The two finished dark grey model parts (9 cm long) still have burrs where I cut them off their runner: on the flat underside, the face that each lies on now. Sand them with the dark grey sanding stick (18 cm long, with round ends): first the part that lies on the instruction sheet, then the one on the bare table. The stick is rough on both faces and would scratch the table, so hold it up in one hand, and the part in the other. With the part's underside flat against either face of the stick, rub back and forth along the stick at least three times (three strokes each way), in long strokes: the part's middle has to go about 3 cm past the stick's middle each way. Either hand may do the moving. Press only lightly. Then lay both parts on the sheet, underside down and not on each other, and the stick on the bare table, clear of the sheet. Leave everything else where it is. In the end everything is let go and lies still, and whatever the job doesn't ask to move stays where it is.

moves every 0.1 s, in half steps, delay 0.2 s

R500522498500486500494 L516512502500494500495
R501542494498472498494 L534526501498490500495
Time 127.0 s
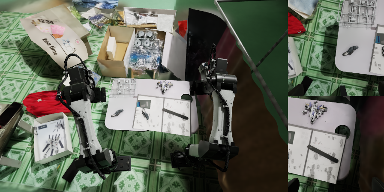C559 R572675362493589546600504508094 L439675352497589546600498509094

R499560492500462500490 L554542503498486500492
R497554492506458501493 L558542502502480502495
R492538495512460501500 L546532502508476503500
R488530499514460501493 L544530506510474503495
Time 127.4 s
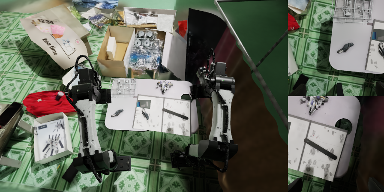C559 R573684361490592539599503516084 L447682352499591541600497508086

R488532503512460503493 L543532510510472503495
R490538501510460503500 L551540511510474503500
R490524501510468503500 L531526511510476503500
R490526501510468503493 L531524511510474503494
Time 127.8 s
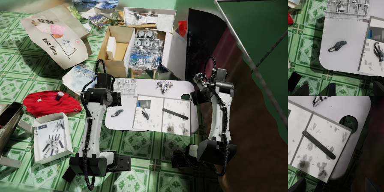C559 R574693359485592537595503532076 L458690352497592540599498512080

R490530499512468505493 L537526514512474501494
R490542495510466505500 L551542511508476503500
R488526497510472505500 L535536509506480503500
R488522499510470505493 L533536515506478503495
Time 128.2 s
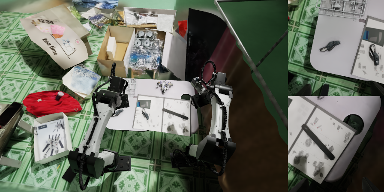C559 R574700359480592534590503544070 L467696352494591540598498518075

R488526501510468505493 L538542518506476503495
R490544495508466505500 L551554515504476504500
R488534495505472507500 L539544514504480504500
R490536497505470507493 L535542513506478505495
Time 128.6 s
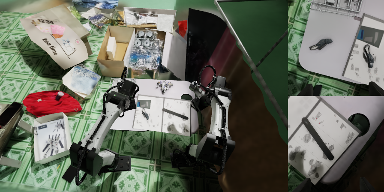C559 R574706358477592532584502555063 L475702352492591540597498523070

R490540499505468507493 L539542514508478503495
R490554495503466508500 L551554513506478505500
R488542497501472508500 L537546512504482504500
R488538497503472508493 L535546513504480504495
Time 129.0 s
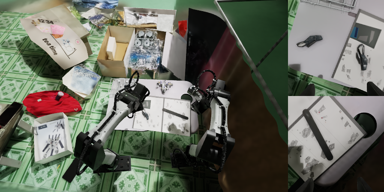C559 R575713357474592529576501565057 L484710353490592539596498528066

R488540499505470509493 L537546514506480505495
R489552493501468508500 L549556511506480505500
R489542493501474508500 L537546510506484505500
R488540495503472508500 L531544511506482505500
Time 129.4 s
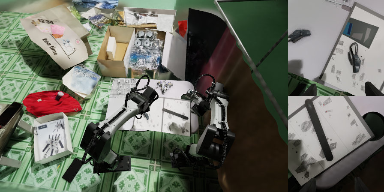C559 R575720356471592525567501574050 L493718354488592537594498534061

R488538495503472508500 L527540513506482505500
R487542493501472510500 L531544511505484507500
R487538491501476510500 L529540513505486507500
R487526491501482510500 L521522514508488505500
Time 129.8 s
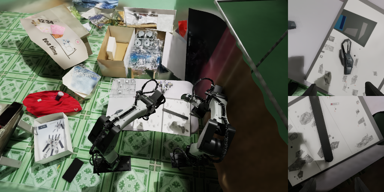C559 R576727356469593521558500582050 L500726354486592536592499539061

R487524493501482510500 L510514517508488503500
R485524493501482512500 L504510518508488503500
R485526491499482512500 L502510516508490505500
R483524488499484512500 L501512514505490507500
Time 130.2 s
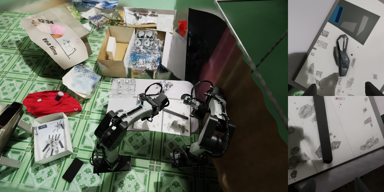C559 R576731356468593519550499587050 L504732355485593534591499542061

R485520491499484512500 L499512514505490507500
R483520488497486512500 L499512514505492507500
R483520488497486512500 L499512514507492507500
R483516488497488512500 L499508512507494507500
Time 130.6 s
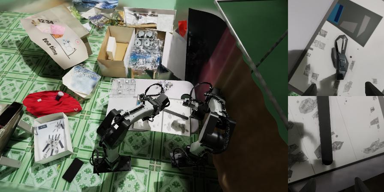C559 R576735356467593516544499590050 L505735355484593534589499545061

R483510486497492512500 L497504510505494507500
R483506486497496514500 L493502507505496509500
R483504486497498514500 L491500505503496508500
R483504486497498514500 L491500505503496508500
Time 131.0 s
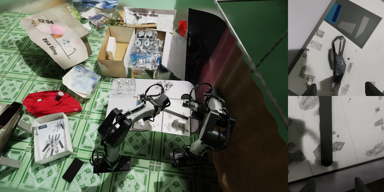C559 R576737356467593515539499592050 L506736356484593534588498547061

R481504486497498514500 L491500505503496508500
R483502488495498512500 L493498505503498506500
R487500491497498510500 L496496504504498504500
R491498491495500506500 L498496502
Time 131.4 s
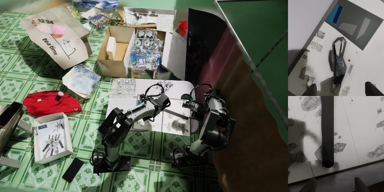C559 R576738356465592515539500592050 L505737357482592535588499548061

R495498491
R497498492
R499498494 L496502496
L496502496
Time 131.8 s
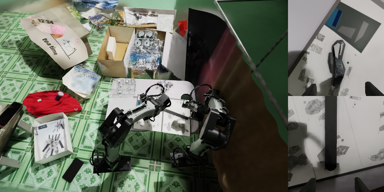C559 R575738355462591514538502592050 L505736358481591537588498548061

L496502496
L496502496
L496502496
L496502496
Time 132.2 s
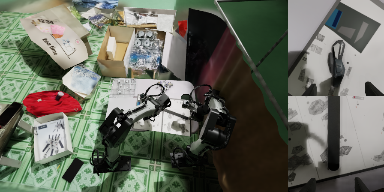C559 R574738354461591513538503592050 L505736358481591537587498548061

L496502498
hold
hold
hold
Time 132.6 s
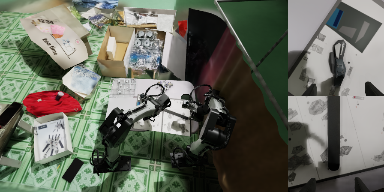C559 R574738354461591513538504592050 L505736357481591537587499548061

hold
R498514502 L496514504
R492528499 L493526509500502500500
R488542499 L491540511
R488550501502502498500 L491546515500506500500
R493540507 L492536517
R493536511 L498530520502504496500
R495534514 L500528520505504494500
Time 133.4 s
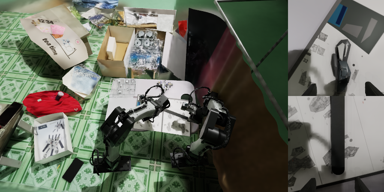C559 R573742353461591512539505592050 L504740357479591535588502548061

R493534511 L498530520502504496500
R493528509 L496526516
R495522510 L499524514
R495518508 L501522514503504494500
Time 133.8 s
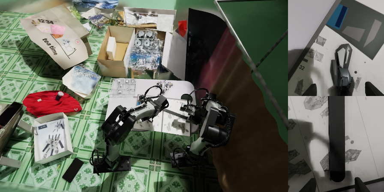C559 R573746353461591513540504592050 L503744359479591535588502547061

R495520506 L499524512
R494520503 L497526514
R494520503 L499526512
R492516503 L501520510
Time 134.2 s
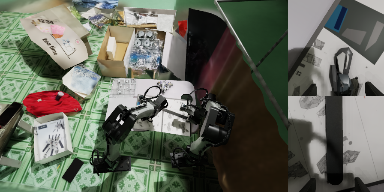C559 R573747354462591514540503592050 L502746360479591536589502546061

R494514503 L503514508
R494514503 L503510506
R494514501 L501510506
R494514501 L502510504
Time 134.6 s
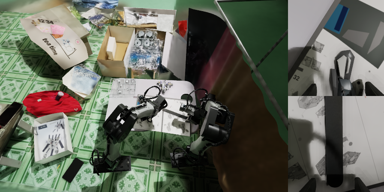C559 R573748354462591514540503592050 L502747361479591536589502546061

R496510502 L502510504
R498508502 L502510504
R498508502 L504506502
R496508500 L504504500
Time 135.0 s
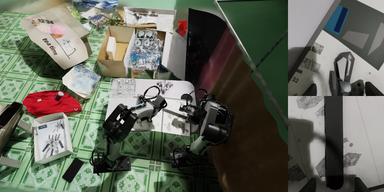C559 R572748354462591514540503592050 L502748361480591537589501546061

R496508498 L504502498
R496508498
R496506498
R496506498
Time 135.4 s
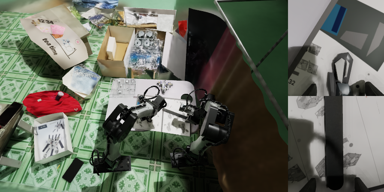C559 R572748354462591514540503592050 L502749362482591537589500545061

R496506498
R496506498
R496506498
R496510498
R496512498
R496512498498500500475 L498500500500498502473
R496512498498500500475 L500500500500498500473
R500512498498500498486 L500500500500498500486
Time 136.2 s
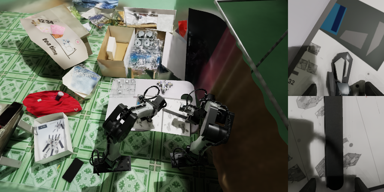C559 R572748354461591514540503591045 L502749362482591537589500545055

R504512496
R504512496
R504512496
R504512496498500498474 L500498502500500500466
R504512496498500498474 L500498502500500500466
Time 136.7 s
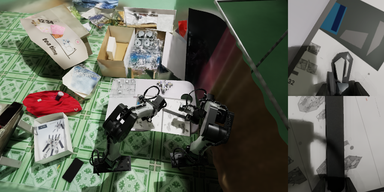C559 R571748354461591514540503591026 L502749362482591536589500545034

R505512494498500498481 L500498500500500500470
R505512494496500498481 L500498502500500500470
R505512494496500498481 L500498502500500500470
R505498494500500504490 L500484502
R504484496503500510490 L500470502
R502464496503500510490 L502460500
R500446498503498508490 L500450502
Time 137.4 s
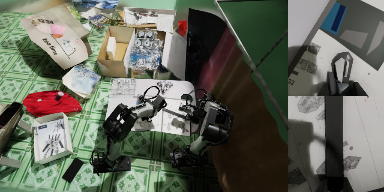C559 R571748355460591515540503591020 L502749362482591536589500545032

R486430501492508517490 L500446502501500486490
R477414510486518525490 L500440502503500470490
R462408515479526532490 L499434506504500458490
R449412509472532538490 L499438508505504452490
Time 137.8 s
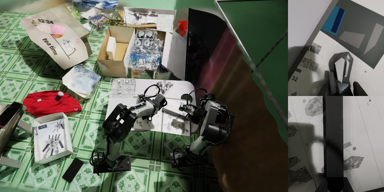C559 R570746354457589513541507591020 L502746362483592535589499546031

R438420502466534541490 L507448511505508450490
R434424500464536543490 L513454515505510448490
R434428502462536545490 L518452518505512446490
R433428506462538545490 L522448522509512445490
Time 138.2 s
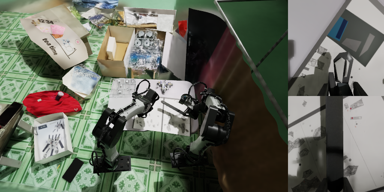C559 R564736357447584510551522583020 L499739363499594534585483550031

R431428509462538545490 L522444524511512443490
R433428512462538545490 L522444524511514443490
R432428514462538545490 L524440526514514441490
R434428514462538545490 L523440528514514441490
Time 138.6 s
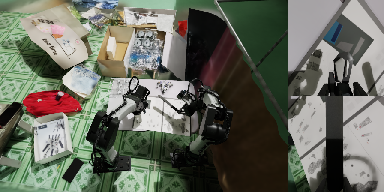C559 R555730358434575506557544569020 L498736366520592533578465552031

R434428516462538543490 L526438527516514441490
R434426520464538543490 L525434529518514441490
R433424524466538543490 L526432527520514442490
R435424528470538543490 L523430528520516440490
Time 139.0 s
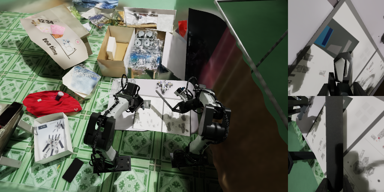C559 R545725358423564504557566548020 L497732370541585532567448554031

R437424526472538544490 L521430528520514440490
R437424524474538542490 L521430528520514442490
R437422526474538542490 L522436526518514441490
R437422530476538542490 L522442526516514441490
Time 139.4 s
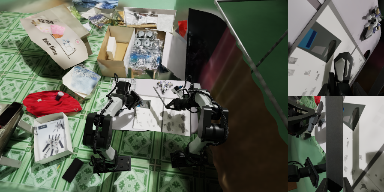C559 R534720360414551507551582523020 L496727374560572535551432552031

R437422532478538544490 L518450524512512441490
R438420536478538544490 L516450524512512441490
R438416540480538544490 L516444524514512441490
R439410546482536542490 L516440526516512441490
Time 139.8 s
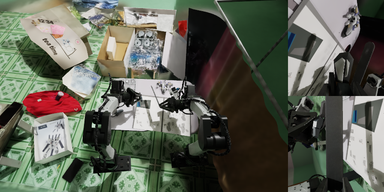C559 R524717360409540515540592497020 L496722379575555536533421551031

R460418542495528534490 L515446515514512455490
R468422545499530528490 L515446511516512459490
R472428544502530524490 L513446509516512461490
R468432537502530522490 L511452509516510463490
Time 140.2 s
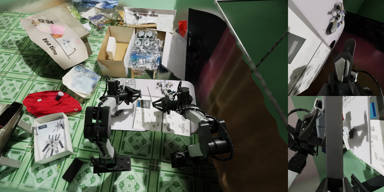C559 R514713362406527521522594476020 L497719383585537537515415551031

R480436536508524519490 L508460505513510471490
R488440537510524517490 L512462499514510479490
R491446533511524515490 L514464497515510487490
R487454529509522515490 L515470493515510491490
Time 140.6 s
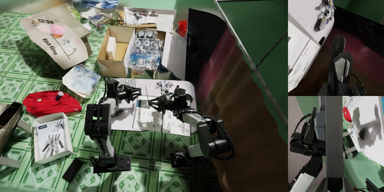C559 R508710363406522528512593466020 L498716386589525537503414551031

R487458527509520513490 L517478492513510493490
R491458531509522513490 L519480490513510493490
R491460531509522513490 L519480492513510495490
R493464529509520511490 L519482490513510495490
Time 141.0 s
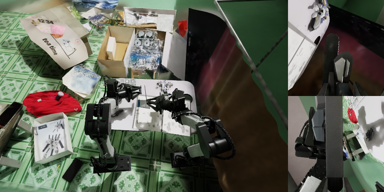C559 R505708363407518532505592462020 L498714387590522538500413549031

R499464528511516509490 L519484490510510497490
R505464529513514507490 L519484490510510497490
R507464527516512505490 L517484490510510497490
R508466523516512504490 L515484489510510497490
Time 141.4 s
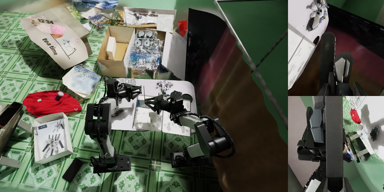C559 R503708364408516535500591458020 L498714387590521538500413549031

R508468523516510504490 L515484489510510497490
R506468521518510504490 L515484489510510497490
R506470519516508504490 L513484491510508497490
R505474515512506503490 L509486493510506497490
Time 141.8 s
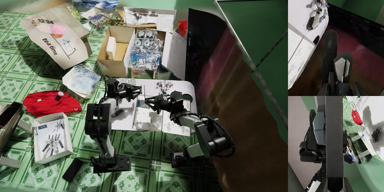C559 R503707365408515537499591459020 L499713387590521538500413549031

R503480508508504501490 L504490496508504499490
R502484504506502501490 L500496496
R502486502
R502488502
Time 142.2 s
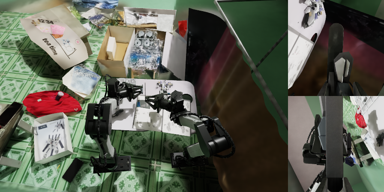C559 R504705367409513540497593463020 L500712386592518536500411545031

R500490502
R498492500
R498492500
R498494500
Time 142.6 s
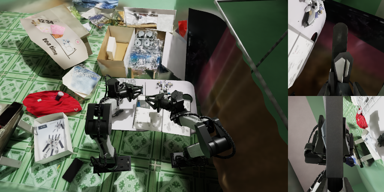C559 R504704367410513541497593464020 L500712386592518535500411545031

R500496502
hold
hold
hold
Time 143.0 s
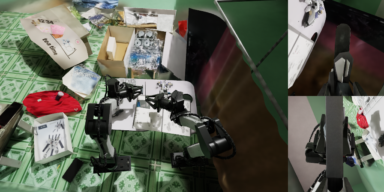C559 R504703367409512541496594465020 L500712386592518535500411545031

hold
R500504500
R500504500
R500504500 L507504513498500498490
R500504500498496500490 L514508525498502498490
R500504500 L518514542
R498504498 L519516558498504498490
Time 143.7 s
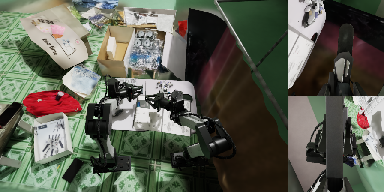C559 R504703367409511541496594466020 L500712386592518535500410544031

R498508496496494502490 L515510558
R500510496496494502490 L509504549
R500510498496494502490 L508490503
R500506498 L508478463
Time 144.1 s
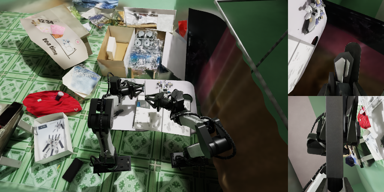C559 R503702367409511540497594466020 L502715392592518534501411545031

L506476456
R498496498 L505460442
R500496500502498502490 L506446438506500497490
L505456446
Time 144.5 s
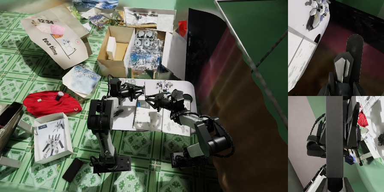C559 R503704367408512538497593464020 L502716388593519533501412547031

R500496502502498502490 L505456442
R500496502502496502490 L504456438
L505462444
L506478497
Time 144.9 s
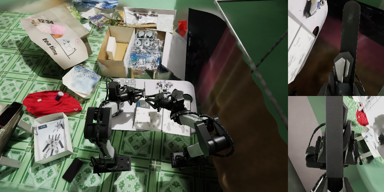C559 R503704367408511537497594465020 L502711378593518533501411545031

L506504547
L505516555
L505518571
L505514579
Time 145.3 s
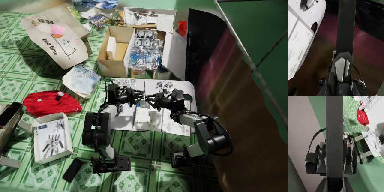C559 R504704367407511536497594465020 L502709376593517533501410544031

L503506571
L503512575
R498502498498498502490 L503514579
L501510570
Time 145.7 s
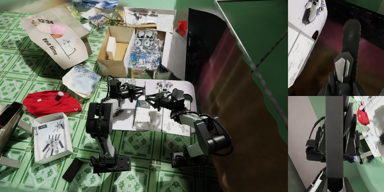C559 R504703367407510536497594465020 L503713386593518533501411546031

L502504544
L500498520
L501482488
R500500498502498500490 L500472460
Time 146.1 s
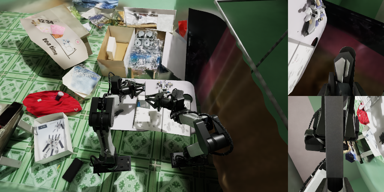C559 R503704367407510536496593464020 L503716393593518533501411546031

L500472456
R500500500502496500490 L500456442
L500446438506500499490
R502504502 L499454446
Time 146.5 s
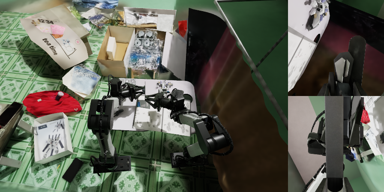C559 R503703367407509535496593465020 L503716388593519533501412547031

L502454442
R502500504502498500490 L502460434
R502500504 L502474440
R502500504 L503490492
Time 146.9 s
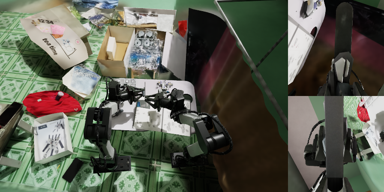C559 R503703366406509533497593464020 L502709379592517534501410543031

L504510547
L505520553494500499490
R502500502500498500490 L503522571
L503518577
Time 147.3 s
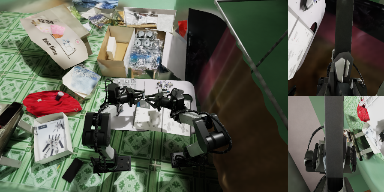C559 R503704367406509532497593465020 L502710378593518534501411545031

L501508570
L501512572
R498502498 L503514577
L503512571
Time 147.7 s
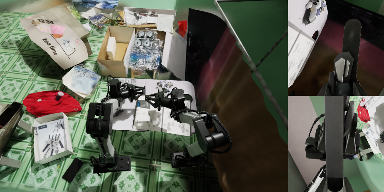C559 R504703367406509532497594465020 L503713386593518533501411546031

L502508544
L500500520
L499482486
R498502498498498502490 L500472458
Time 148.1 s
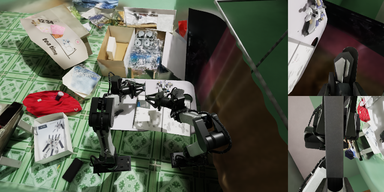C559 R504703367406509532497594465020 L503716393593518533501411546031

L500472454
L499456444506502499490
R500496500500498502490 L500446440508502497490
R500496500 L499456446506502499490
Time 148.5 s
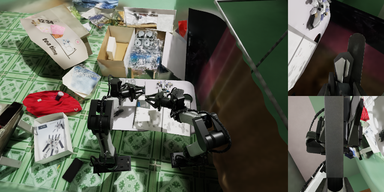C559 R503704367405509531497593464020 L503716387592519533501412548031

L500456440
R502498502500498502490 L500456434
L502470440
L503488492
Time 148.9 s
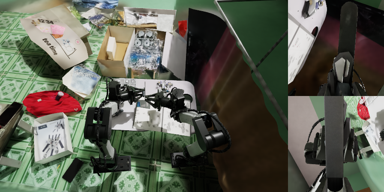C559 R503703367405508530497593465020 L502710379592518534501410545031

R502498502500498502490 L504510545
L505518551
L504522567
L503518575
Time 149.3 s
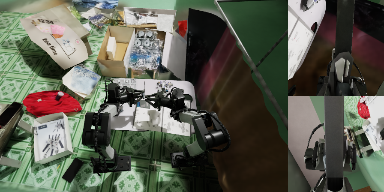C559 R503703367405508529497593464020 L502709377593518534501411545031

L504510569
L503514573
L503514575506502499490
L502510568506502499490
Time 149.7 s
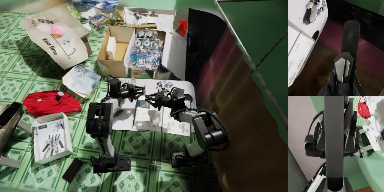C559 R503703367405507529496593464020 L503713386593519533501412547031

L502504542506502499490
L502496518
L502482484506502499490
R500502500500498500490 L500472456506502499490
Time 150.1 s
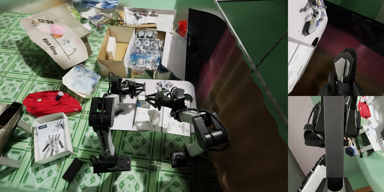C559 R503703367404507529496593464020 L503716393593519533501412547031

L500470454
L500452442508502497490
R500500500502498500490 L500442438510502497490
L501454446508502499490
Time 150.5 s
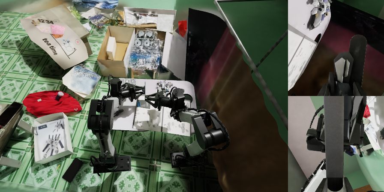C559 R503703367404507528497593464020 L503716388593519533501413548031

R502500502502498502490 L502452442506500499490
R502500502502496502490 L500456436
L502470442
L503488494
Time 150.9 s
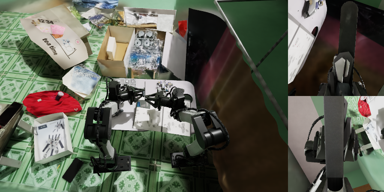C559 R503703367404507526497593465020 L502710378593518534501410545031

L504510547
L505520553494500497490
L504520567
L504510565
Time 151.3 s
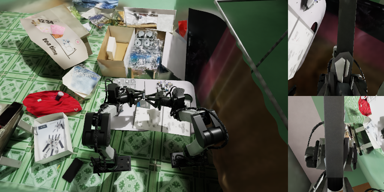C559 R503703367403506525497594465020 L502709376593518534501410544031

L503504571
L503498553
L502498544
L500498540
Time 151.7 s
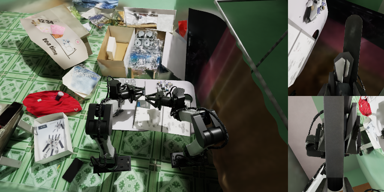C559 R503703367403506525496594465020 L503713384593518533501411546031

L500500544
L502502538
L503500534
L503500532
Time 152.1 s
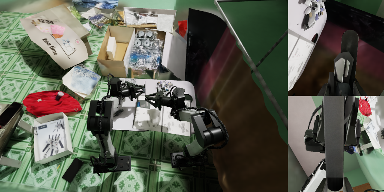C559 R504703367404506526496594465020 L503714389593518533501411545031

L501500532
L501500532
L501500528
L502498522
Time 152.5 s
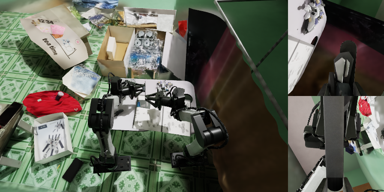C559 R504703367404506526496594465020 L503715392593518534501411545031

L500496516
L500496516
L501496514
L503496512
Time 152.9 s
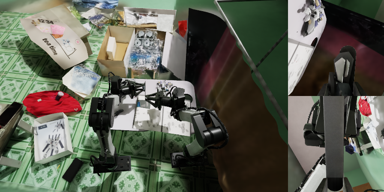C559 R504703367403506526496594465020 L503716393593518534501411545031

L501496506
L502498502
hold
hold
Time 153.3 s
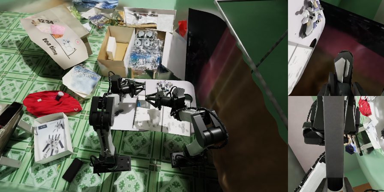C559 R504703367404506526496594465020 L503715395593517533500411545031

hold
R504500502 L482500498504504516490
R508500505 L466502497509508533490
R511500507500502500490 L462512480512512547490
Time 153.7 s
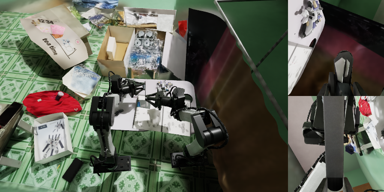C559 R504703367404506526496594465020 L503715395593517533500411545031

R515502511498506500490 L460526456509510555490
R519502514498508500490 L470542431506510559490
R521502516498508500490 L477542423508508563490
R521502516498508500490 L483536426512510565490
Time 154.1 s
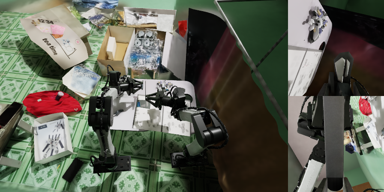C559 R504703368403505525496594465020 L499717394590533529521409537031

R521504514498508500490 L487534426514510568490
R521504514498508500490 L493538423512512567490
R521502514498508500490 L491546421509510569490
R521502514500508500490 L485554420507508569490
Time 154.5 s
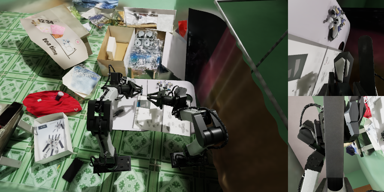C559 R506703369404505528495594465020 L498720389582550529543414528031

R519504514498508500490 L481556422509508571490
R519502514500508500490 L479552426509508571490
R519504514500508500490 L477548429511508571490
R521502514500510500490 L474548431511506571490
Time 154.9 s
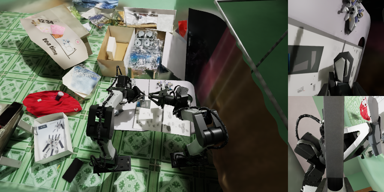C559 R509703371405505530494594465020 L501725380567568528566427519031

R521502514500510500490 L470550433511506571490
R521502514500510500490 L466550434513506572490
R523502514500510500490 L462548438513504572490
R523502514500510498490 L459546444515504574490
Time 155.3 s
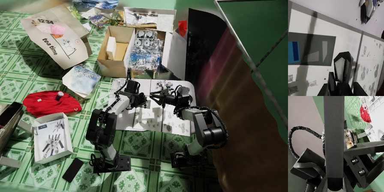C559 R511703372406505532493593465020 L504731372549582530584446509031

R523502514500510498490 L459544450517504574490
R521502514498510498490 L454544457517504570490
R519502514500508500490 L447544467516502566490
R517502512500508500490 L444540477514500560490
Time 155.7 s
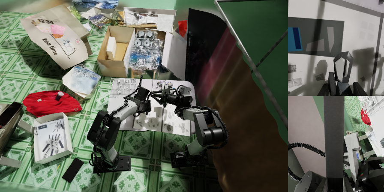C559 R513703374406505535492594465020 L506738365528590533595470500031

R517502512500508498490 L445538487512498547490
R515502511500508498490 L449540487507496537490
R515502511500508500490 L451538489503496528490
R515502511500508500490 L457532492504496524490
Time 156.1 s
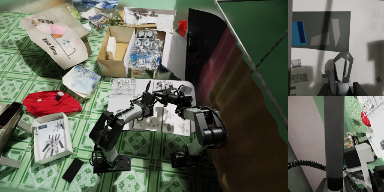C559 R514703374407505537492593465020 L505742362513591538599487496031

R513502509500508498490 L461526490502498520490
R517502512500508498490 L463528488502498520490
R519502514500508498490 L463530488502498520490
R519502514500508498490 L461528486500498520490
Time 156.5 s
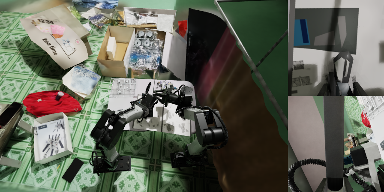C559 R515703375407505537491593466020 L504745362511591539599490497031

R513502511500506498490 L461522486500498520490
R509504507 L463516486500498520490
R507504507 L463516486500498520490
R507504507 L461516486500498520490
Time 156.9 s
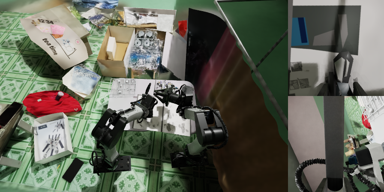C559 R516703376408505539491594466020 L504747363511591539599490497031

R507504507 L465514489500498518490
R508506505 L475508492501498514490
R506506505 L484502496501500510490
R504504502 L490500495499500506490
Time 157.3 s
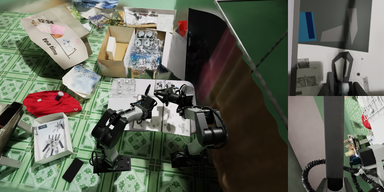C559 R517703376408505539491594466020 L500748361506592539600495497031

L493500493
L495502493
L499500494
L500500496
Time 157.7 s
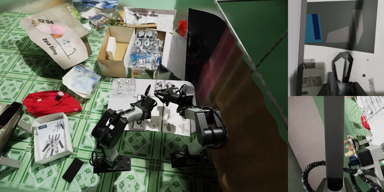C559 R517703376408506540491594466020 L499748362503591540600498498031

hold
hold
hold
hold
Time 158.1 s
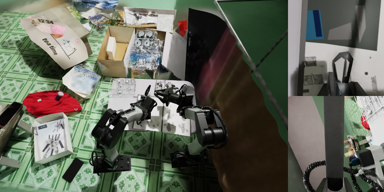C559 R517703376408506540491594466020 L498749361502592539600499497031

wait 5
L502498500500500498530
L502498500500500498530
L502498500500500498525
hold
hold
hold
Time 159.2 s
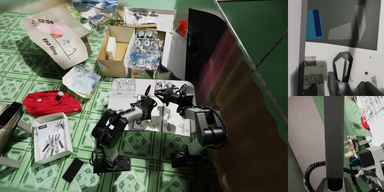C559 R517703377409506540491594466020 L498749361502592539600499497060

L500476500
L500456500
L472434499502514498500
L449416505504528498500
L427424505504538498500
L414448498500542502500
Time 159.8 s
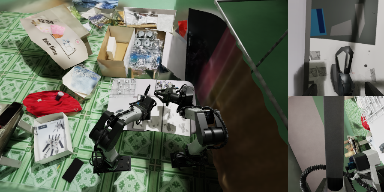C559 R517703377409506540491594466020 L497744360503592539600499495060

L423478485494544503500
L428492479491548505500
L429490481494550501500
L435488484496546500500
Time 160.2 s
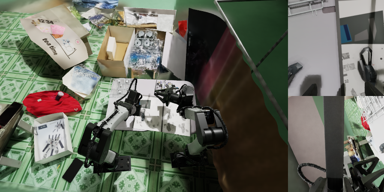C559 R517703377409506540491594466020 L482734362509591541598499481060

L435488486498548498500
L435490484498550498500
L439492484498548498500
L445492489500548496500
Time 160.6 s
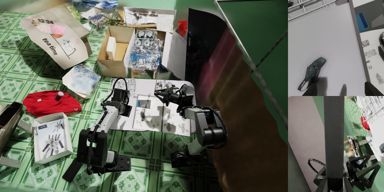C559 R517703377409506540491594466020 L469732361514592538594500466060

L454490494503546494500
L460488502505542494500
L469490505503538494500
L482496504501532494500
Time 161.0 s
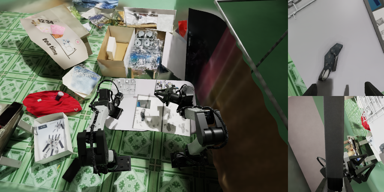C559 R517703377409506540491594466020 L457732359519592534587500451060

L491504505501528494500
L499510506501526492500
L501514508501524492500
L499512510501522492500
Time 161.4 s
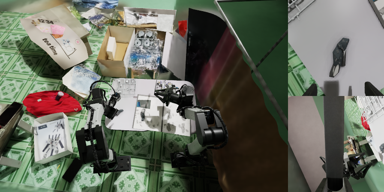C559 R517703377409506540491594466020 L452733359523592532580501440060

L499510512503520492500
L499510514505518492500
L499508514505516492500
L501504514505512492500
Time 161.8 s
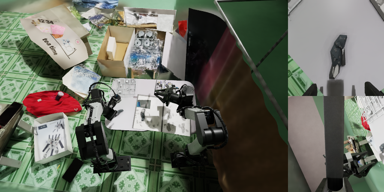C559 R517703377409506540491594466020 L452736359526593528575499433060

L501500514503508492500
L503496514505506492500
L503496514505504492500
L500494516505502492500
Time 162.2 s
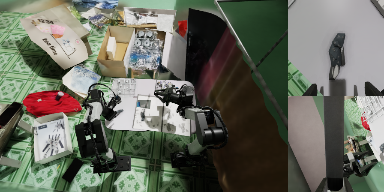C559 R517703377409506540491594466020 L451737359527593526571499430060

L501494514503502492500
L501494514503502494500
L503496510
L504498504
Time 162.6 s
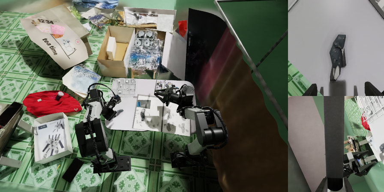C559 R517703377409506540491594466020 L451737360529592527571498429060

hold
hold
hold
hold
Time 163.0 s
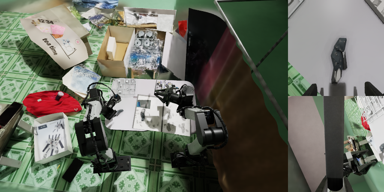C559 R517703377409506540491594466020 L452737361531591527570498429060

hold
L504514504
L509526509
L515536513
L519542514502502500500
L519534508
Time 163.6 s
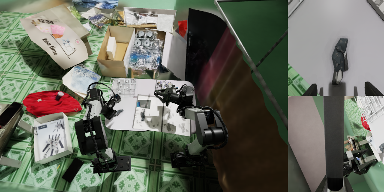C559 R517703377409506540491594466020 L452738362531591527570498428060

L518536502
L516534504
L516538502
L514532497
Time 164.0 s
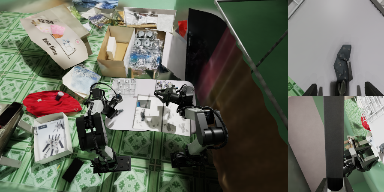C559 R517703377409506540491594466020 L453742364531591528568499427060

L513528495
L511526495
L513530495
L513534493
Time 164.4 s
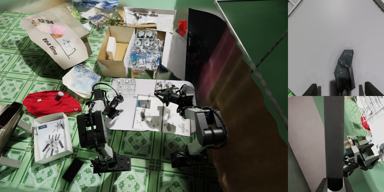C559 R517703377409506540491594466020 L455744366532590528568499427060

L513532493
L509526493
L507520491
L507518489
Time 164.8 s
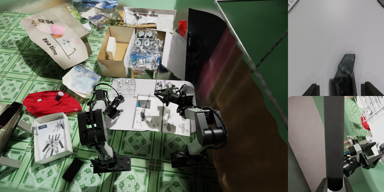C559 R517703377409506540491594466020 L456747366532590528568499427060

L507516487
L507516487494498501500
L507516485494498501500
L505514486
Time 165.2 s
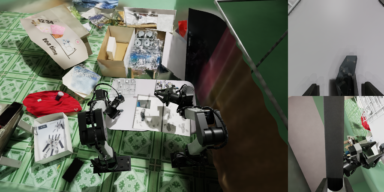C559 R517703377409506540491594466020 L456747367532590529568499427060

L501510490
L496506498
L494502501
L496502502
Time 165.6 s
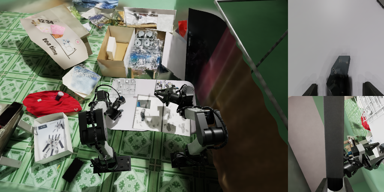C559 R517703377409506540491594466020 L457749365533591527569497427060

hold
hold
hold
hold
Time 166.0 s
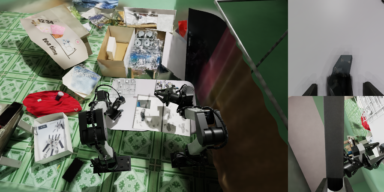C559 R517703377409506540491594466020 L457749365531591527569498428060

hold
L500498500500500500473
L500498500500500500473
L500498500500500500486
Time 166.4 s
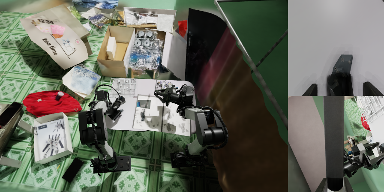C559 R517703377409506540491594466020 L456750365531591527569498428054

hold
hold
hold
L500498500500500500467
L500500500500500500467
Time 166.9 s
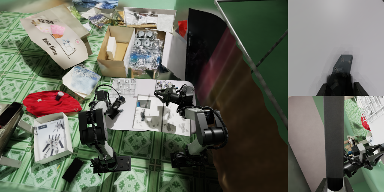C559 R517703377409506540491594466020 L456750365531591527569498428033

L500498500500500500471
L500498500500500500471
L500500500500500500471
R496500498 L500484500
R493500493 L500468500
R491500491500498500490 L504454504493492489490
R487498489 L509440509486484479490
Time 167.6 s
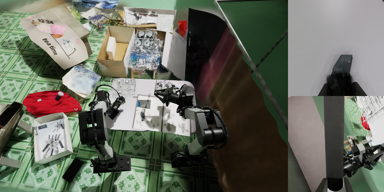C559 R517704376409506540491593466020 L457750365531591527569497428030

R487498491500496500490 L517432514479476470490
R485498489 L527438509474472461490
R481500486500494500490 L534450501466470455490
R479500484500492500490 L539460496460468452490
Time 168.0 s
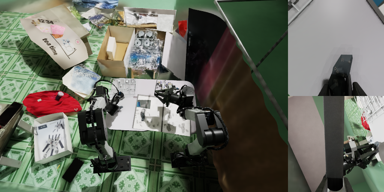C559 R517703376409506540491593466020 L457742369534591525573491432030

R479500486500492500490 L541460496461468450490
R479500484500494500490 L542454500461466450490
R477500484500494500490 L542452504463466450490
R478500482500494500490 L542452506463466450490
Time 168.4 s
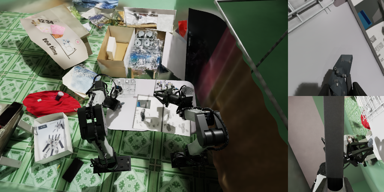C559 R516703375408506539491593465020 L461737371546587518578470446030

R479498486500494500490 L544452506463466450490
R481498486500494500490 L544452506463466450490
R481498486500494500490 L545450510463466450490
R479500486500494500490 L547450513463466448490
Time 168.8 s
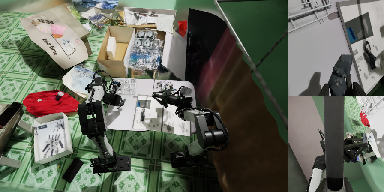C559 R514703373407506537492593465020 L466732373558580514578449464030

R477502484500494500490 L549450513463466448490
R477502486500494500490 L549450515463468448490
R479500486500494500490 L549448517463468448490
R481498488500494500490 L550448519465468448490
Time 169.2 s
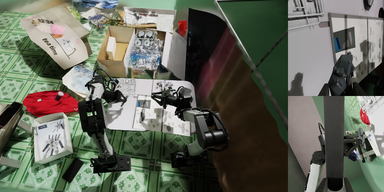C559 R512703371406506535493593465020 L471727376570570513571432486030

R481498488 L552448519465468448490
R479500488500494500490 L552448523467468449490
R477500486500494500490 L550450527469468449490
R477500488500494498490 L550452527471468449490
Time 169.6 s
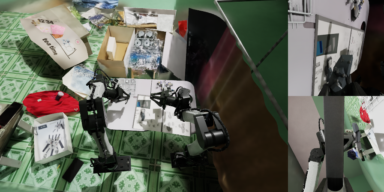C559 R511703370406506533493593465020 L478722378580559514558419510030

R479500488 L550452525471470449490
R479500490500494498490 L550444525474470451490
R479502490 L549432529478470452490
R479504492498494498490 L548422529482470452490
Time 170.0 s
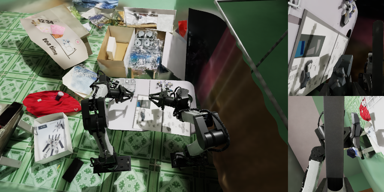C559 R509703369405506531494593465020 L485721380587547518539415535030

R480504494 L534424525496480461490
R482504496 L532430523497482464490
R482504498 L530434521499484466490
R482504498498496498490 L533440513497486468490
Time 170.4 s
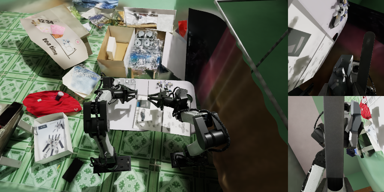C559 R507703367405506529495594465020 L491719383590536526518417552030

R484504500 L525438510504492474490
R484504500 L519438510512496483490
R484504502 L516440505517500490490
R482504502 L520448502519502494490
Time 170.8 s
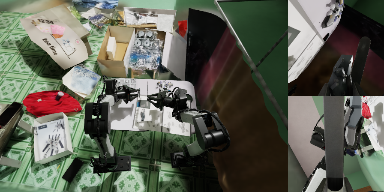C559 R506703367404506529495594465020 L496718385590528532503421561030

R482504502498496498490 L520456498516502496490
R482504504 L520462498516502496490
R484504504 L512464499516500498490
R485504507 L506464503516500500490
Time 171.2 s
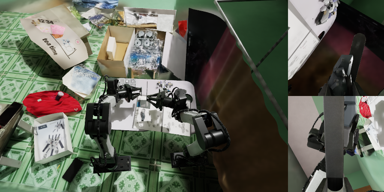C559 R505703367404506528495594465020 L499715385591525532501420560030

R485504507 L500464504516500500490
R485504507 L500464504516500500490
R485504507 L500464502516500500490
R489504507 L500464504516500500490
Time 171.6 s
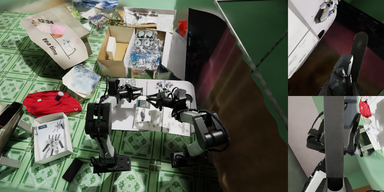C559 R505703366404506528495594465020 L500715385592525531501420561030

R495508506 L500468502516500500490
R498508504 L500478502512500499490
R498506502 L500492502
R498502500
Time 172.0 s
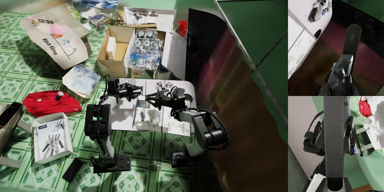C559 R504703367404506527496593464020 L500711385592523533501417556030

L498506498
L498506498
L498506498
L500504498
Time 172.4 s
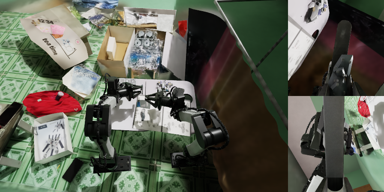C559 R503704367404507527497593464020 L500710385592522533500416554030

L500504498
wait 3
R500498500502496502490 L506508517
R500498500502492504490 L515514534
R500498500502492504490 L519522554498502500490
R502494498502490504490 L521528570
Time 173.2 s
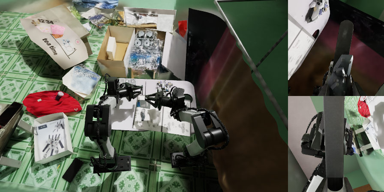C559 R503704367404507527497593464020 L500710385592522533500416554030

R501490494502488504490 L514526566
R501488494503490506490 L509520553
R501494492502490504490 L505502507
R501494490502490504490 L505490468
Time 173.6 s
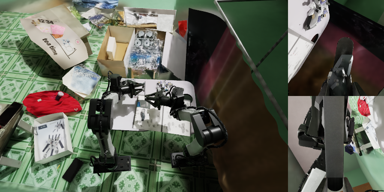C559 R503704368403507525497593464020 L502714393592522532501417555030

R501494490500490504490 L504488460
R501494492500492504490 L506472440
R500496496500494504490 L506458434506504499490
L508464440504504498490
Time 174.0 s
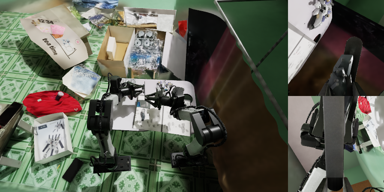C559 R503704367403505522497593464020 L502715389592523533500418557030

R500500502500498502490 L508464436504504498490
R502502504 L509466429
R502502504500500500490 L508474436
R502502504 L509490489
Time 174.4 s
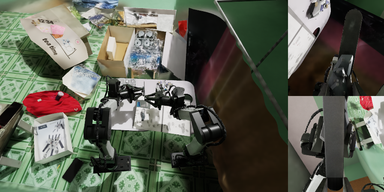C559 R503703367402503519496593464020 L502710380591522534500416554030

R502500504500500500490 L508514541496506500490
R502502504 L508524547494506499490
L508528563496506500490
L508528567
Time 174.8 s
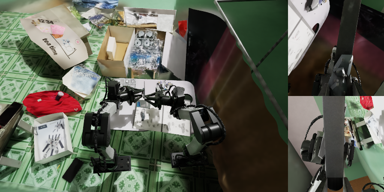C559 R503703367402503519496593465020 L502708379591522534500415553030

L506520559
L506524565
L506526569
L504522563
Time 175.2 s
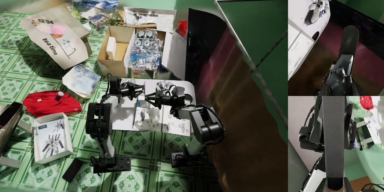C559 R503703367402503519496593464020 L502712388591523534500417556030

L505518535
R498502498500498500490 L503510510
L502494478
R498502498500496500490 L503484450
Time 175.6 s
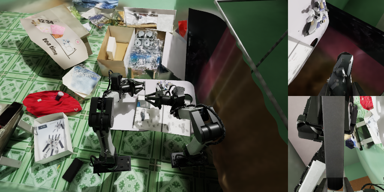C559 R503703367402503519496593464020 L503715396591523534500417555030

L503482446
L502466434504504498490
R500498500500498502490 L503454430508506499490
L504464438506506499490
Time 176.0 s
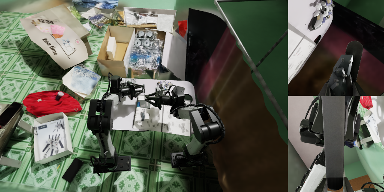C559 R503703367402503517497593464020 L502715390591524533500418557030

R502500502500498502490 L504462436504506498490
R502498502500498502490 L505468426
R502496502 L504480432
R502498502 L505496484
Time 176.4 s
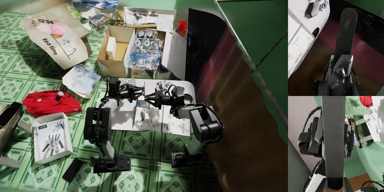C559 R503704367401503516497593464020 L502709381591522534500416554030

R502498502500498500490 L509516537496506498490
L508524545494506499490
L508528561498506498490
R500504500 L507522569
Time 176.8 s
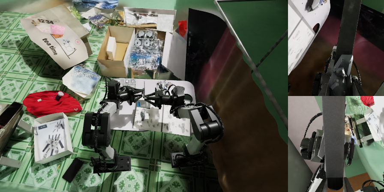C559 R503703367401502515496593465020 L502708378591522534500416554030

R500506498 L506516563504506498490
R500506498 L506518567504506498490
R498506498 L505518571504506498490
R498504498 L504516563504506498490
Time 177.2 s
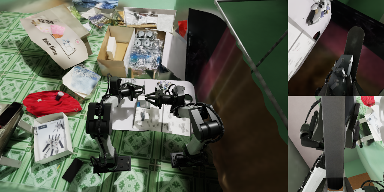C559 R503703367401502515496594465020 L502713388591523534500417556030

R498504498 L505516537
L503510512
R498502498500498500490 L502494478502506498490
L503484450502506498490
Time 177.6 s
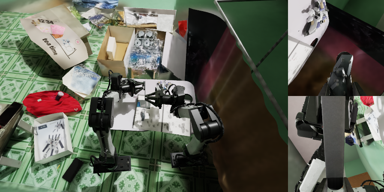C559 R503703367401502515497593464020 L503715396591523534500417555030

L503484446502506498490
R500498500502496502490 L502464434506506499490
L502450432508506499490
L504460440506506499490
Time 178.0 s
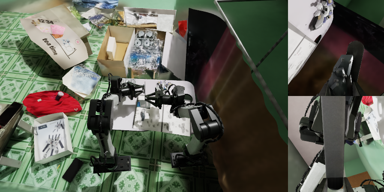C559 R503704367401502514497593463020 L502715390591524533500418558030

R500494500 L504462434504506498490
R500492502504498504490 L505472426
R500494502 L504484432496506498490
R502496502 L505496484
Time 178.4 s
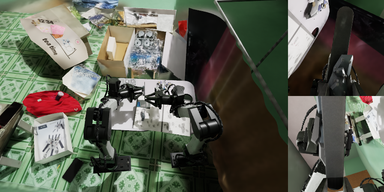C559 R503704367401502512497593464020 L502709381591522534500416554030

R502496502500498502490 L507514537496506498490
L508522545494506499490
L508526561496506498490
L507524569
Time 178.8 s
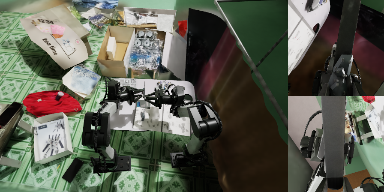C559 R503703367401500511496593464020 L502708379591522534500416554030

L506518561
L506522567
L505522571504506498490
L504516563504506498490
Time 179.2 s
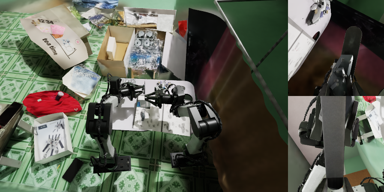C559 R503703367401500511496593464020 L502713388591523534500417556030

L505512537502506498490
L503506512
R498502500500498500490 L504494478
L503482450
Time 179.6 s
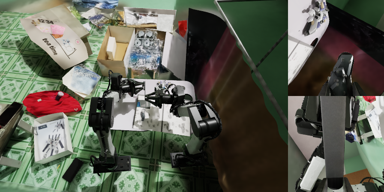C559 R503703367401500511496593464020 L503715396591523534500417556030

L503482446
L502464434506504499490
R500498500500496500490 L503452430508504499490
L504464438506504499490
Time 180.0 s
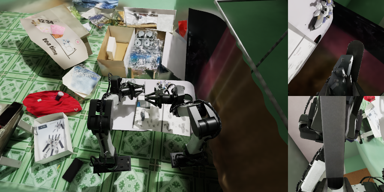C559 R503704367400500510496593464020 L502715390591524533500418557030

L504462438506504499490
R502504500498496502490 L504468432
R502506500 L506476438
L507492489
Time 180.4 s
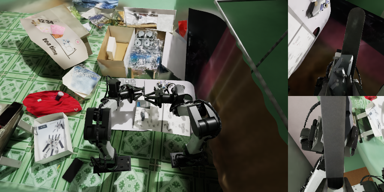C559 R503703367400500508497593465020 L502709380591522534500416554030

R502496500 L508512539496506498490
R502494500 L508524547494506499490
R502494500 L508526561496506498490
R500496500 L507520557
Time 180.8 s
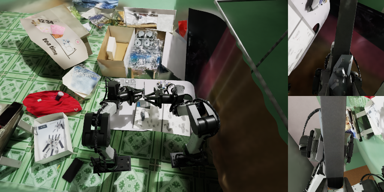C559 R503704367400499507497593463020 L502709380591522534500416554030

L506516561
L506510543
L505506535502506498490
L505506533502506498490
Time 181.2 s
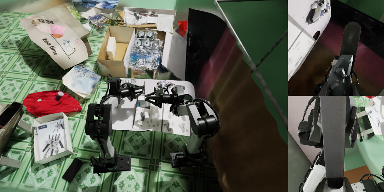C559 R503703367400499507496593464020 L502713388591523534500417556030

L505508537502506498490
L503514530
L504514524
L504512522
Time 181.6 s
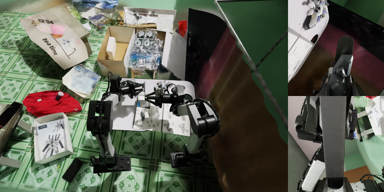C559 R503703367400499507496593464020 L502713392591523534500416555030

L504512522
L504512522
L504512518
L505510515
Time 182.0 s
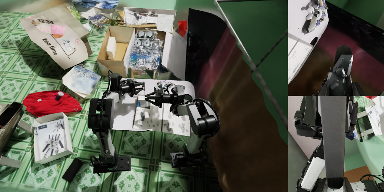C559 R503703368400499507496593464020 L503714394591523534500416555030

L503510508
L503510506
L503510506
L503510506
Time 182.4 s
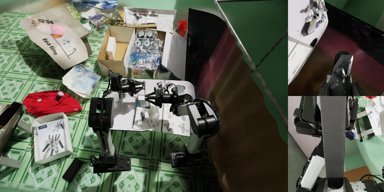C559 R503703368400499507496593464020 L503714396591523534500416555030

L504508504
L502506498
L502504496
L500502496
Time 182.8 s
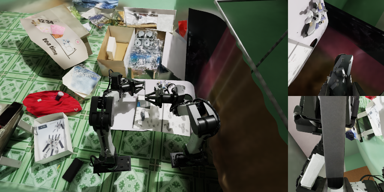C559 R503703368400499508496593464020 L503715397592522533501416554030

L500502496
L500502496
L500502496
hold
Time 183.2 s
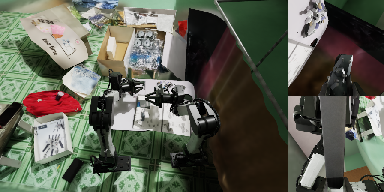C559 R503703368400499508496593464020 L503715397592522532501416554030

hold
hold
hold
hold
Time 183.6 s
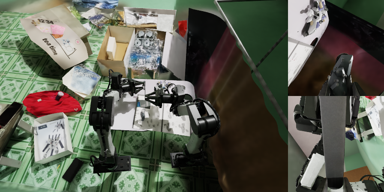C559 R503703368400499508496593464020 L503715396592522532501416555030

R521500508500508500490 L486502501505504515490
R540500518500518500490 L470504499509508529490
R564500526500524500490 L477512490513510537490
R581500534500530500490 L480526480512508543490
R574500525500526500490 L487538473508504541490
R572500523500524500490 L496534476510502543490
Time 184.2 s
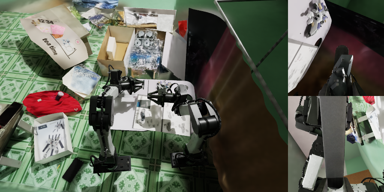C559 R509703371401499514494593464020 L502714396592529527512414549030

R574502521500522500490 L502520482516502544490
R574502521500522500490 L509508485518504542490
R578502522500524500490 L511500487522504544490
R578502522500524500490 L509496489524504546490
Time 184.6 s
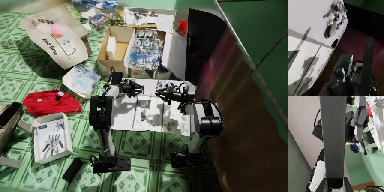C559 R521703377404499527489593465020 L502722392588543523528417549030

R573502519500522500490 L505490492524502544490
R576502523500522500490 L505490494526504545490
R578502525500522500490 L505492494526504545490
R572502527500522500490 L502492496524502542490
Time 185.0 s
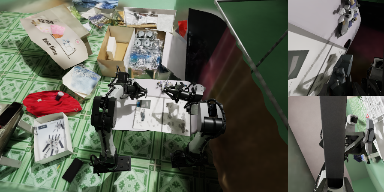C559 R533703382408499538485593467020 L506726388581555520544421542030

R573502533500524500490 L505492494526502547490
R571504535500528500490 L507494495529504553490
R554508527498522500490 L509494493531506557490
R532512519496516500490 L509496495533506559490
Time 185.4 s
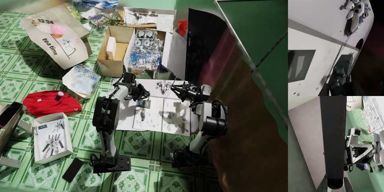C559 R545702386413498549481594470020 L510730384570569518562429533030

R517510516496512500490 L504496496533506559490
R513512515496510500490 L500498500533504559490
R513510515498510500490 L498496502535504560490
R513508513498510500490 L498498504535504560490
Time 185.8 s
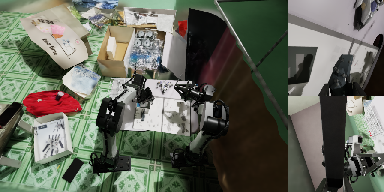C559 R548702386414498551480593470020 L515734380556581518578441522030

R513510513498510500490 L495502506534504562490
R511508511498508500490 L493504507534504562490
R507508509 L489514509532502561490
R504504504 L485526509530502563490
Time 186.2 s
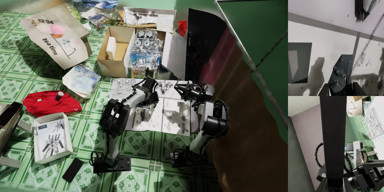C559 R549703387415499553480593470020 L521737377539589523591458508030

L479538510528502563490
L475536514526500561490
L470522519525498551490
L468512523523496536490
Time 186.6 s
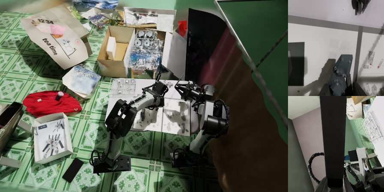C559 R549703388416499555479593470020 L524742374520593530598480498030

L465504525520494526490
L468504523516492520490
L472510521514492517490
L474510520515492515490
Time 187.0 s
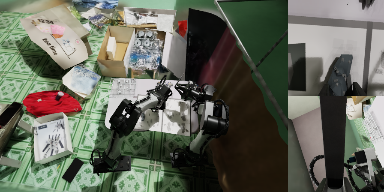C559 R549703388416499555479593470020 L523745374510594533600492494030

L476512520515492513490
L478512520515492513490
L476510520515492513490
L474510516515492513490
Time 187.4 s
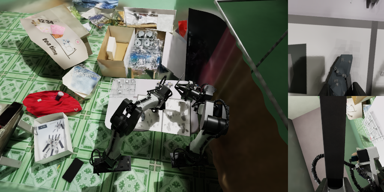C559 R549703388416499555479593470020 L523747375508594534600493495030

L474506516515492513490
L474504516515492513490
L476500516515492513490
L476502516515494513490
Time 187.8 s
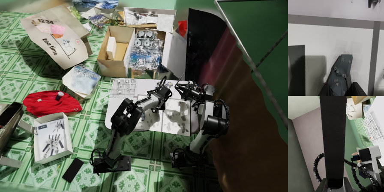C559 R549703388416499555479593470020 L523748375508594534600494495030

L479500514513494511490
L483498512509494509490
L485496509507496507490
L487496507506496505490
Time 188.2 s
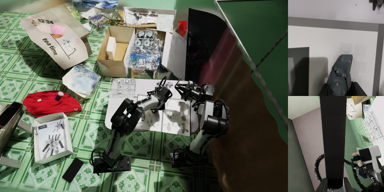C559 R549703388416499555479593470020 L522749376505593537600496496030

L494498503
L498496502
L498496500
hold
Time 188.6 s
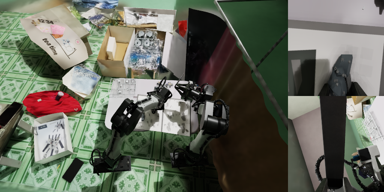C559 R549703388416499555479593470020 L520749377502592540600500497030

hold
L502496500
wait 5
L502496500498500500531
L502496498498500500531
L502496498498500500527
hold
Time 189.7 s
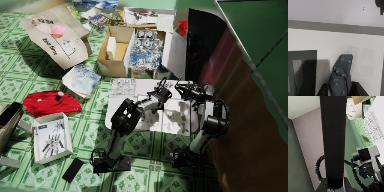C559 R549703388416499555479593470020 L520749377501592540600500497046

hold
hold
L504496502
L502476502
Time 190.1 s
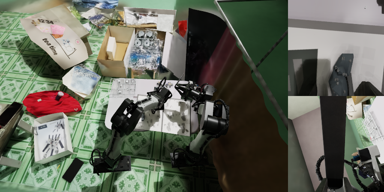C559 R549703388416499555479593470020 L519749377501592540600500497060

L498458502
R487504493499496488490 L470448501500492498500
R471510485496492478490 L446440501502484498500
R464510480497490472490 L436440502502480496500
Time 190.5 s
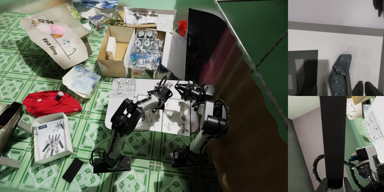C559 R549704388416500555480593470020 L520747377500592539600501497060

R449512469497486468490 L418452500500476498500
R435528462493486465490 L406470495498476502500
R428540455489486465490 L399482488496476504500
R428540453489486463490 L397484488496476504500
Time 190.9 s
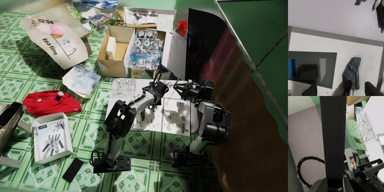C559 R546704387415510552493595469020 L512737379500591542600497507060

R430534455494486461490 L396480490498476504500
R434528458496486461490 L400478493500476502500
R434526458496488461490 L400480493500476502500
R436526458496488461490 L400484491498476504500
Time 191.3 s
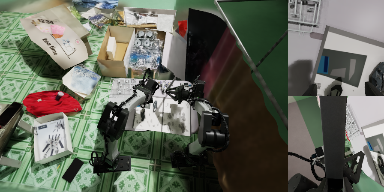C559 R535709381415528544511592463020 L498733379494592540598498519060

R438524460498488462490 L402486491498478504500
R441522460498488462490 L401486489498478504500
R441520462498490462490 L399488486498478504500
R443520462499490464490 L403486489498478504500
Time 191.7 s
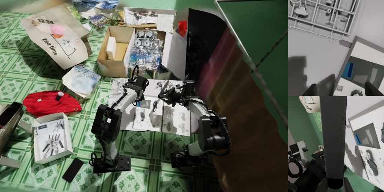C559 R524714375418545536530587462020 L483730380489591539595498532060

R443518464499490464490 L403486489498480504500
R445518465499490464490 L405488489496480504500
R445518467499490464490 L407488487496482504500
R445524467498490462490 L407486489498482502500
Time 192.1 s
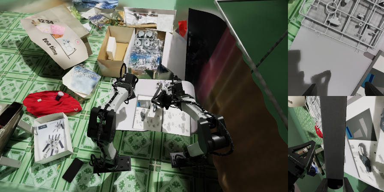C559 R513718370425559529548579462020 L468727381483591537589498546060

R447534465494492461490 L410480493500484502500
R451542465492494461490 L412476496500484502500
R453544463490494461490 L414474498500484500500
R453542465490496459490 L413472502502484500500
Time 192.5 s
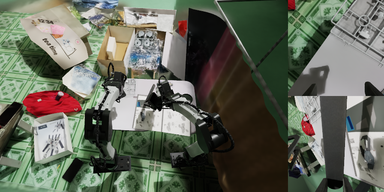C559 R502719365434571524563570468020 L453726380478592532582499558060

R451540465492496461490 L415474502502486500500
R451542463492496459490 L415478502500486500500
R455544462492496459490 L417482502498486500500
R457544462492496459490 L417488502498486500500
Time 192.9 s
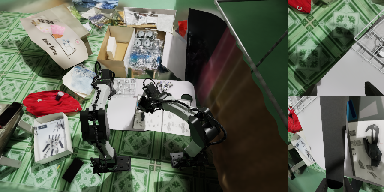C559 R492724360445582518577558471020 L439722380473591531574499568060

R462544460492496459490 L415500502494486499500
R462546460492496457490 L416510500492484497500
R464546460492496457490 L415510502490484497500
R464548456490494455490 L415508502492484497500
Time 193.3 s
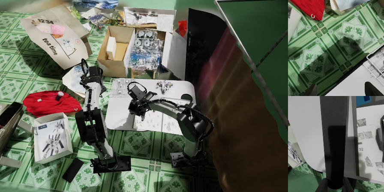C559 R482728355458590513586544475020 L424717381469590530565497576060

R468552455490494453490 L415506502492484497500
R474552455490494453490 L422508499492486497500
R484554456490494453490 L432512498492486497500
R498554460492494453490 L446516497492486495500
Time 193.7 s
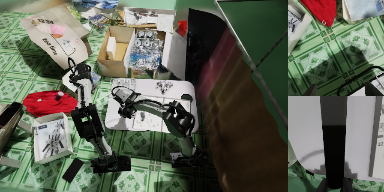C559 R470733351472596509594529480020 L410714382466590525555497584060

R507550465492496455490 L458518498492488495500
R515544467494496457490 L464518499492488495500
R523532472495498465490 L478520496494490497500
R531530475496500474490 L486522497494494497500
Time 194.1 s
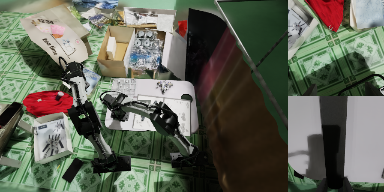C559 R463739348486599505598515484020 L401713383464591522548498588060

R532530477496502480490 L492522495494496497500
R528534481498502482490 L492522495494498497500
R528540481498502482490 L492522497494498497500
R528542481498502482490 L492522499
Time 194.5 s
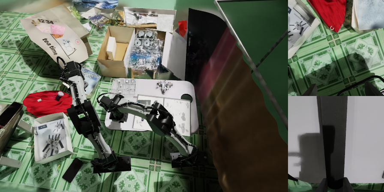C559 R463741347491600504598509485020 L400713382464591521546498589060

R528546481498502482490 L492518499
R526552480498502484490 L494512499
R524548482498502484490
R522544482497500486490
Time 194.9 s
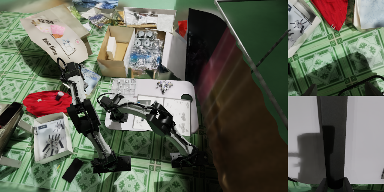C559 R464742347492600504598508485020 L399716382465592519545499589060

R520536484497500486490
R520534484499500486490
R520532482497500486490
R520532484497500486490
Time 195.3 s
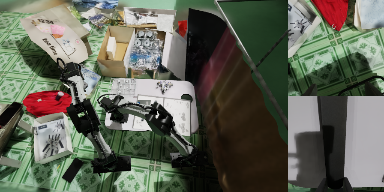C559 R464744347493600504598507484020 L399716382465592518545499589060

R518530484497502488490
R515520487499502490490
R511508493
R506498499
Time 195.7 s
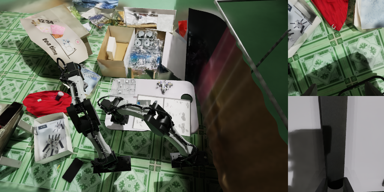C559 R466747346497600503599503484020 L399716382465592518545499589060

R504496498
R504498498
R504496498
R504496498
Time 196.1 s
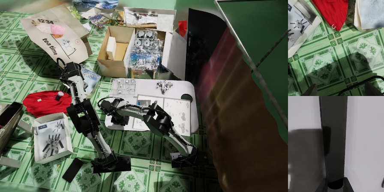C559 R466748345499600504599502484020 L399716382465592518545499589060

R504498498
R502498498
hold
hold
hold
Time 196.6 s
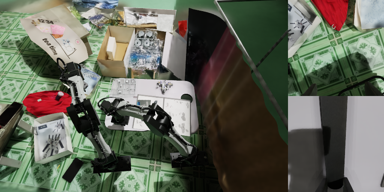C559 R467748345499600503599501484020 L399716382465592518545499589060

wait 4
R500498500500500502527
R500498500500500502527
R498498500500500502522
R496496502
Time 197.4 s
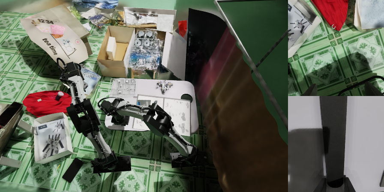C559 R467748345500600503599501484035 L399716382465592518545499589060

R496494502
R496494502
R496478502
R496462502
R496434502
R494404501
R492386501
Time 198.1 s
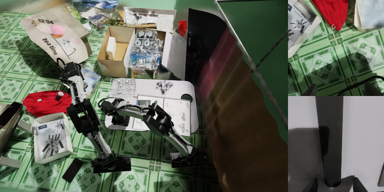C559 R468748344501600503599499484046 L399716382465592518545499589060

R496380498
R503392494
R507408491
R511438489
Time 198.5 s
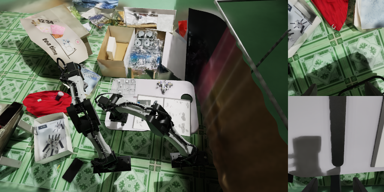C559 R465736346499600504599501484046 L399716382465592518545499589060

R509456489
R505466492
R498468496
R494470497
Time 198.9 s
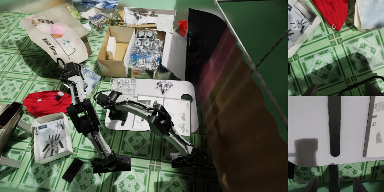C559 R467730345501600502599499484046 L399716382465592518545499589060

R494470497501500506500
R494472497501500506500
R496478498
R496486498
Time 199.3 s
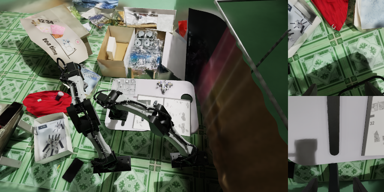C559 R467728345501600503599499484046 L399716382465592518545499589060

R498494498
hold
R498504498
R498504498
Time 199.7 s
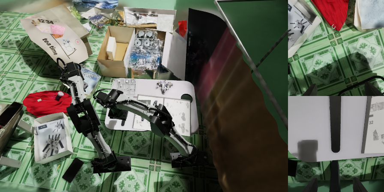C559 R466726345499600504599501484046 L399716382465592518545499589060

R498504498
R498504498
hold
hold
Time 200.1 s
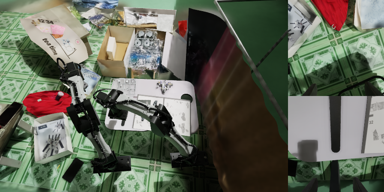C559 R466726345499600504599501484046 L399716382465592518545499589060

hold
hold
hold
hold
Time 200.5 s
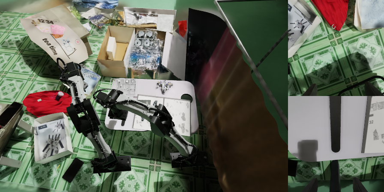C559 R466726345499600503599501484046 L399716382465592518545499589060

hold
hold
hold
hold
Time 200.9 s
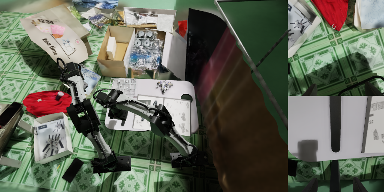C559 R466726345499600503599501484046 L399716382465592518545499589060

done
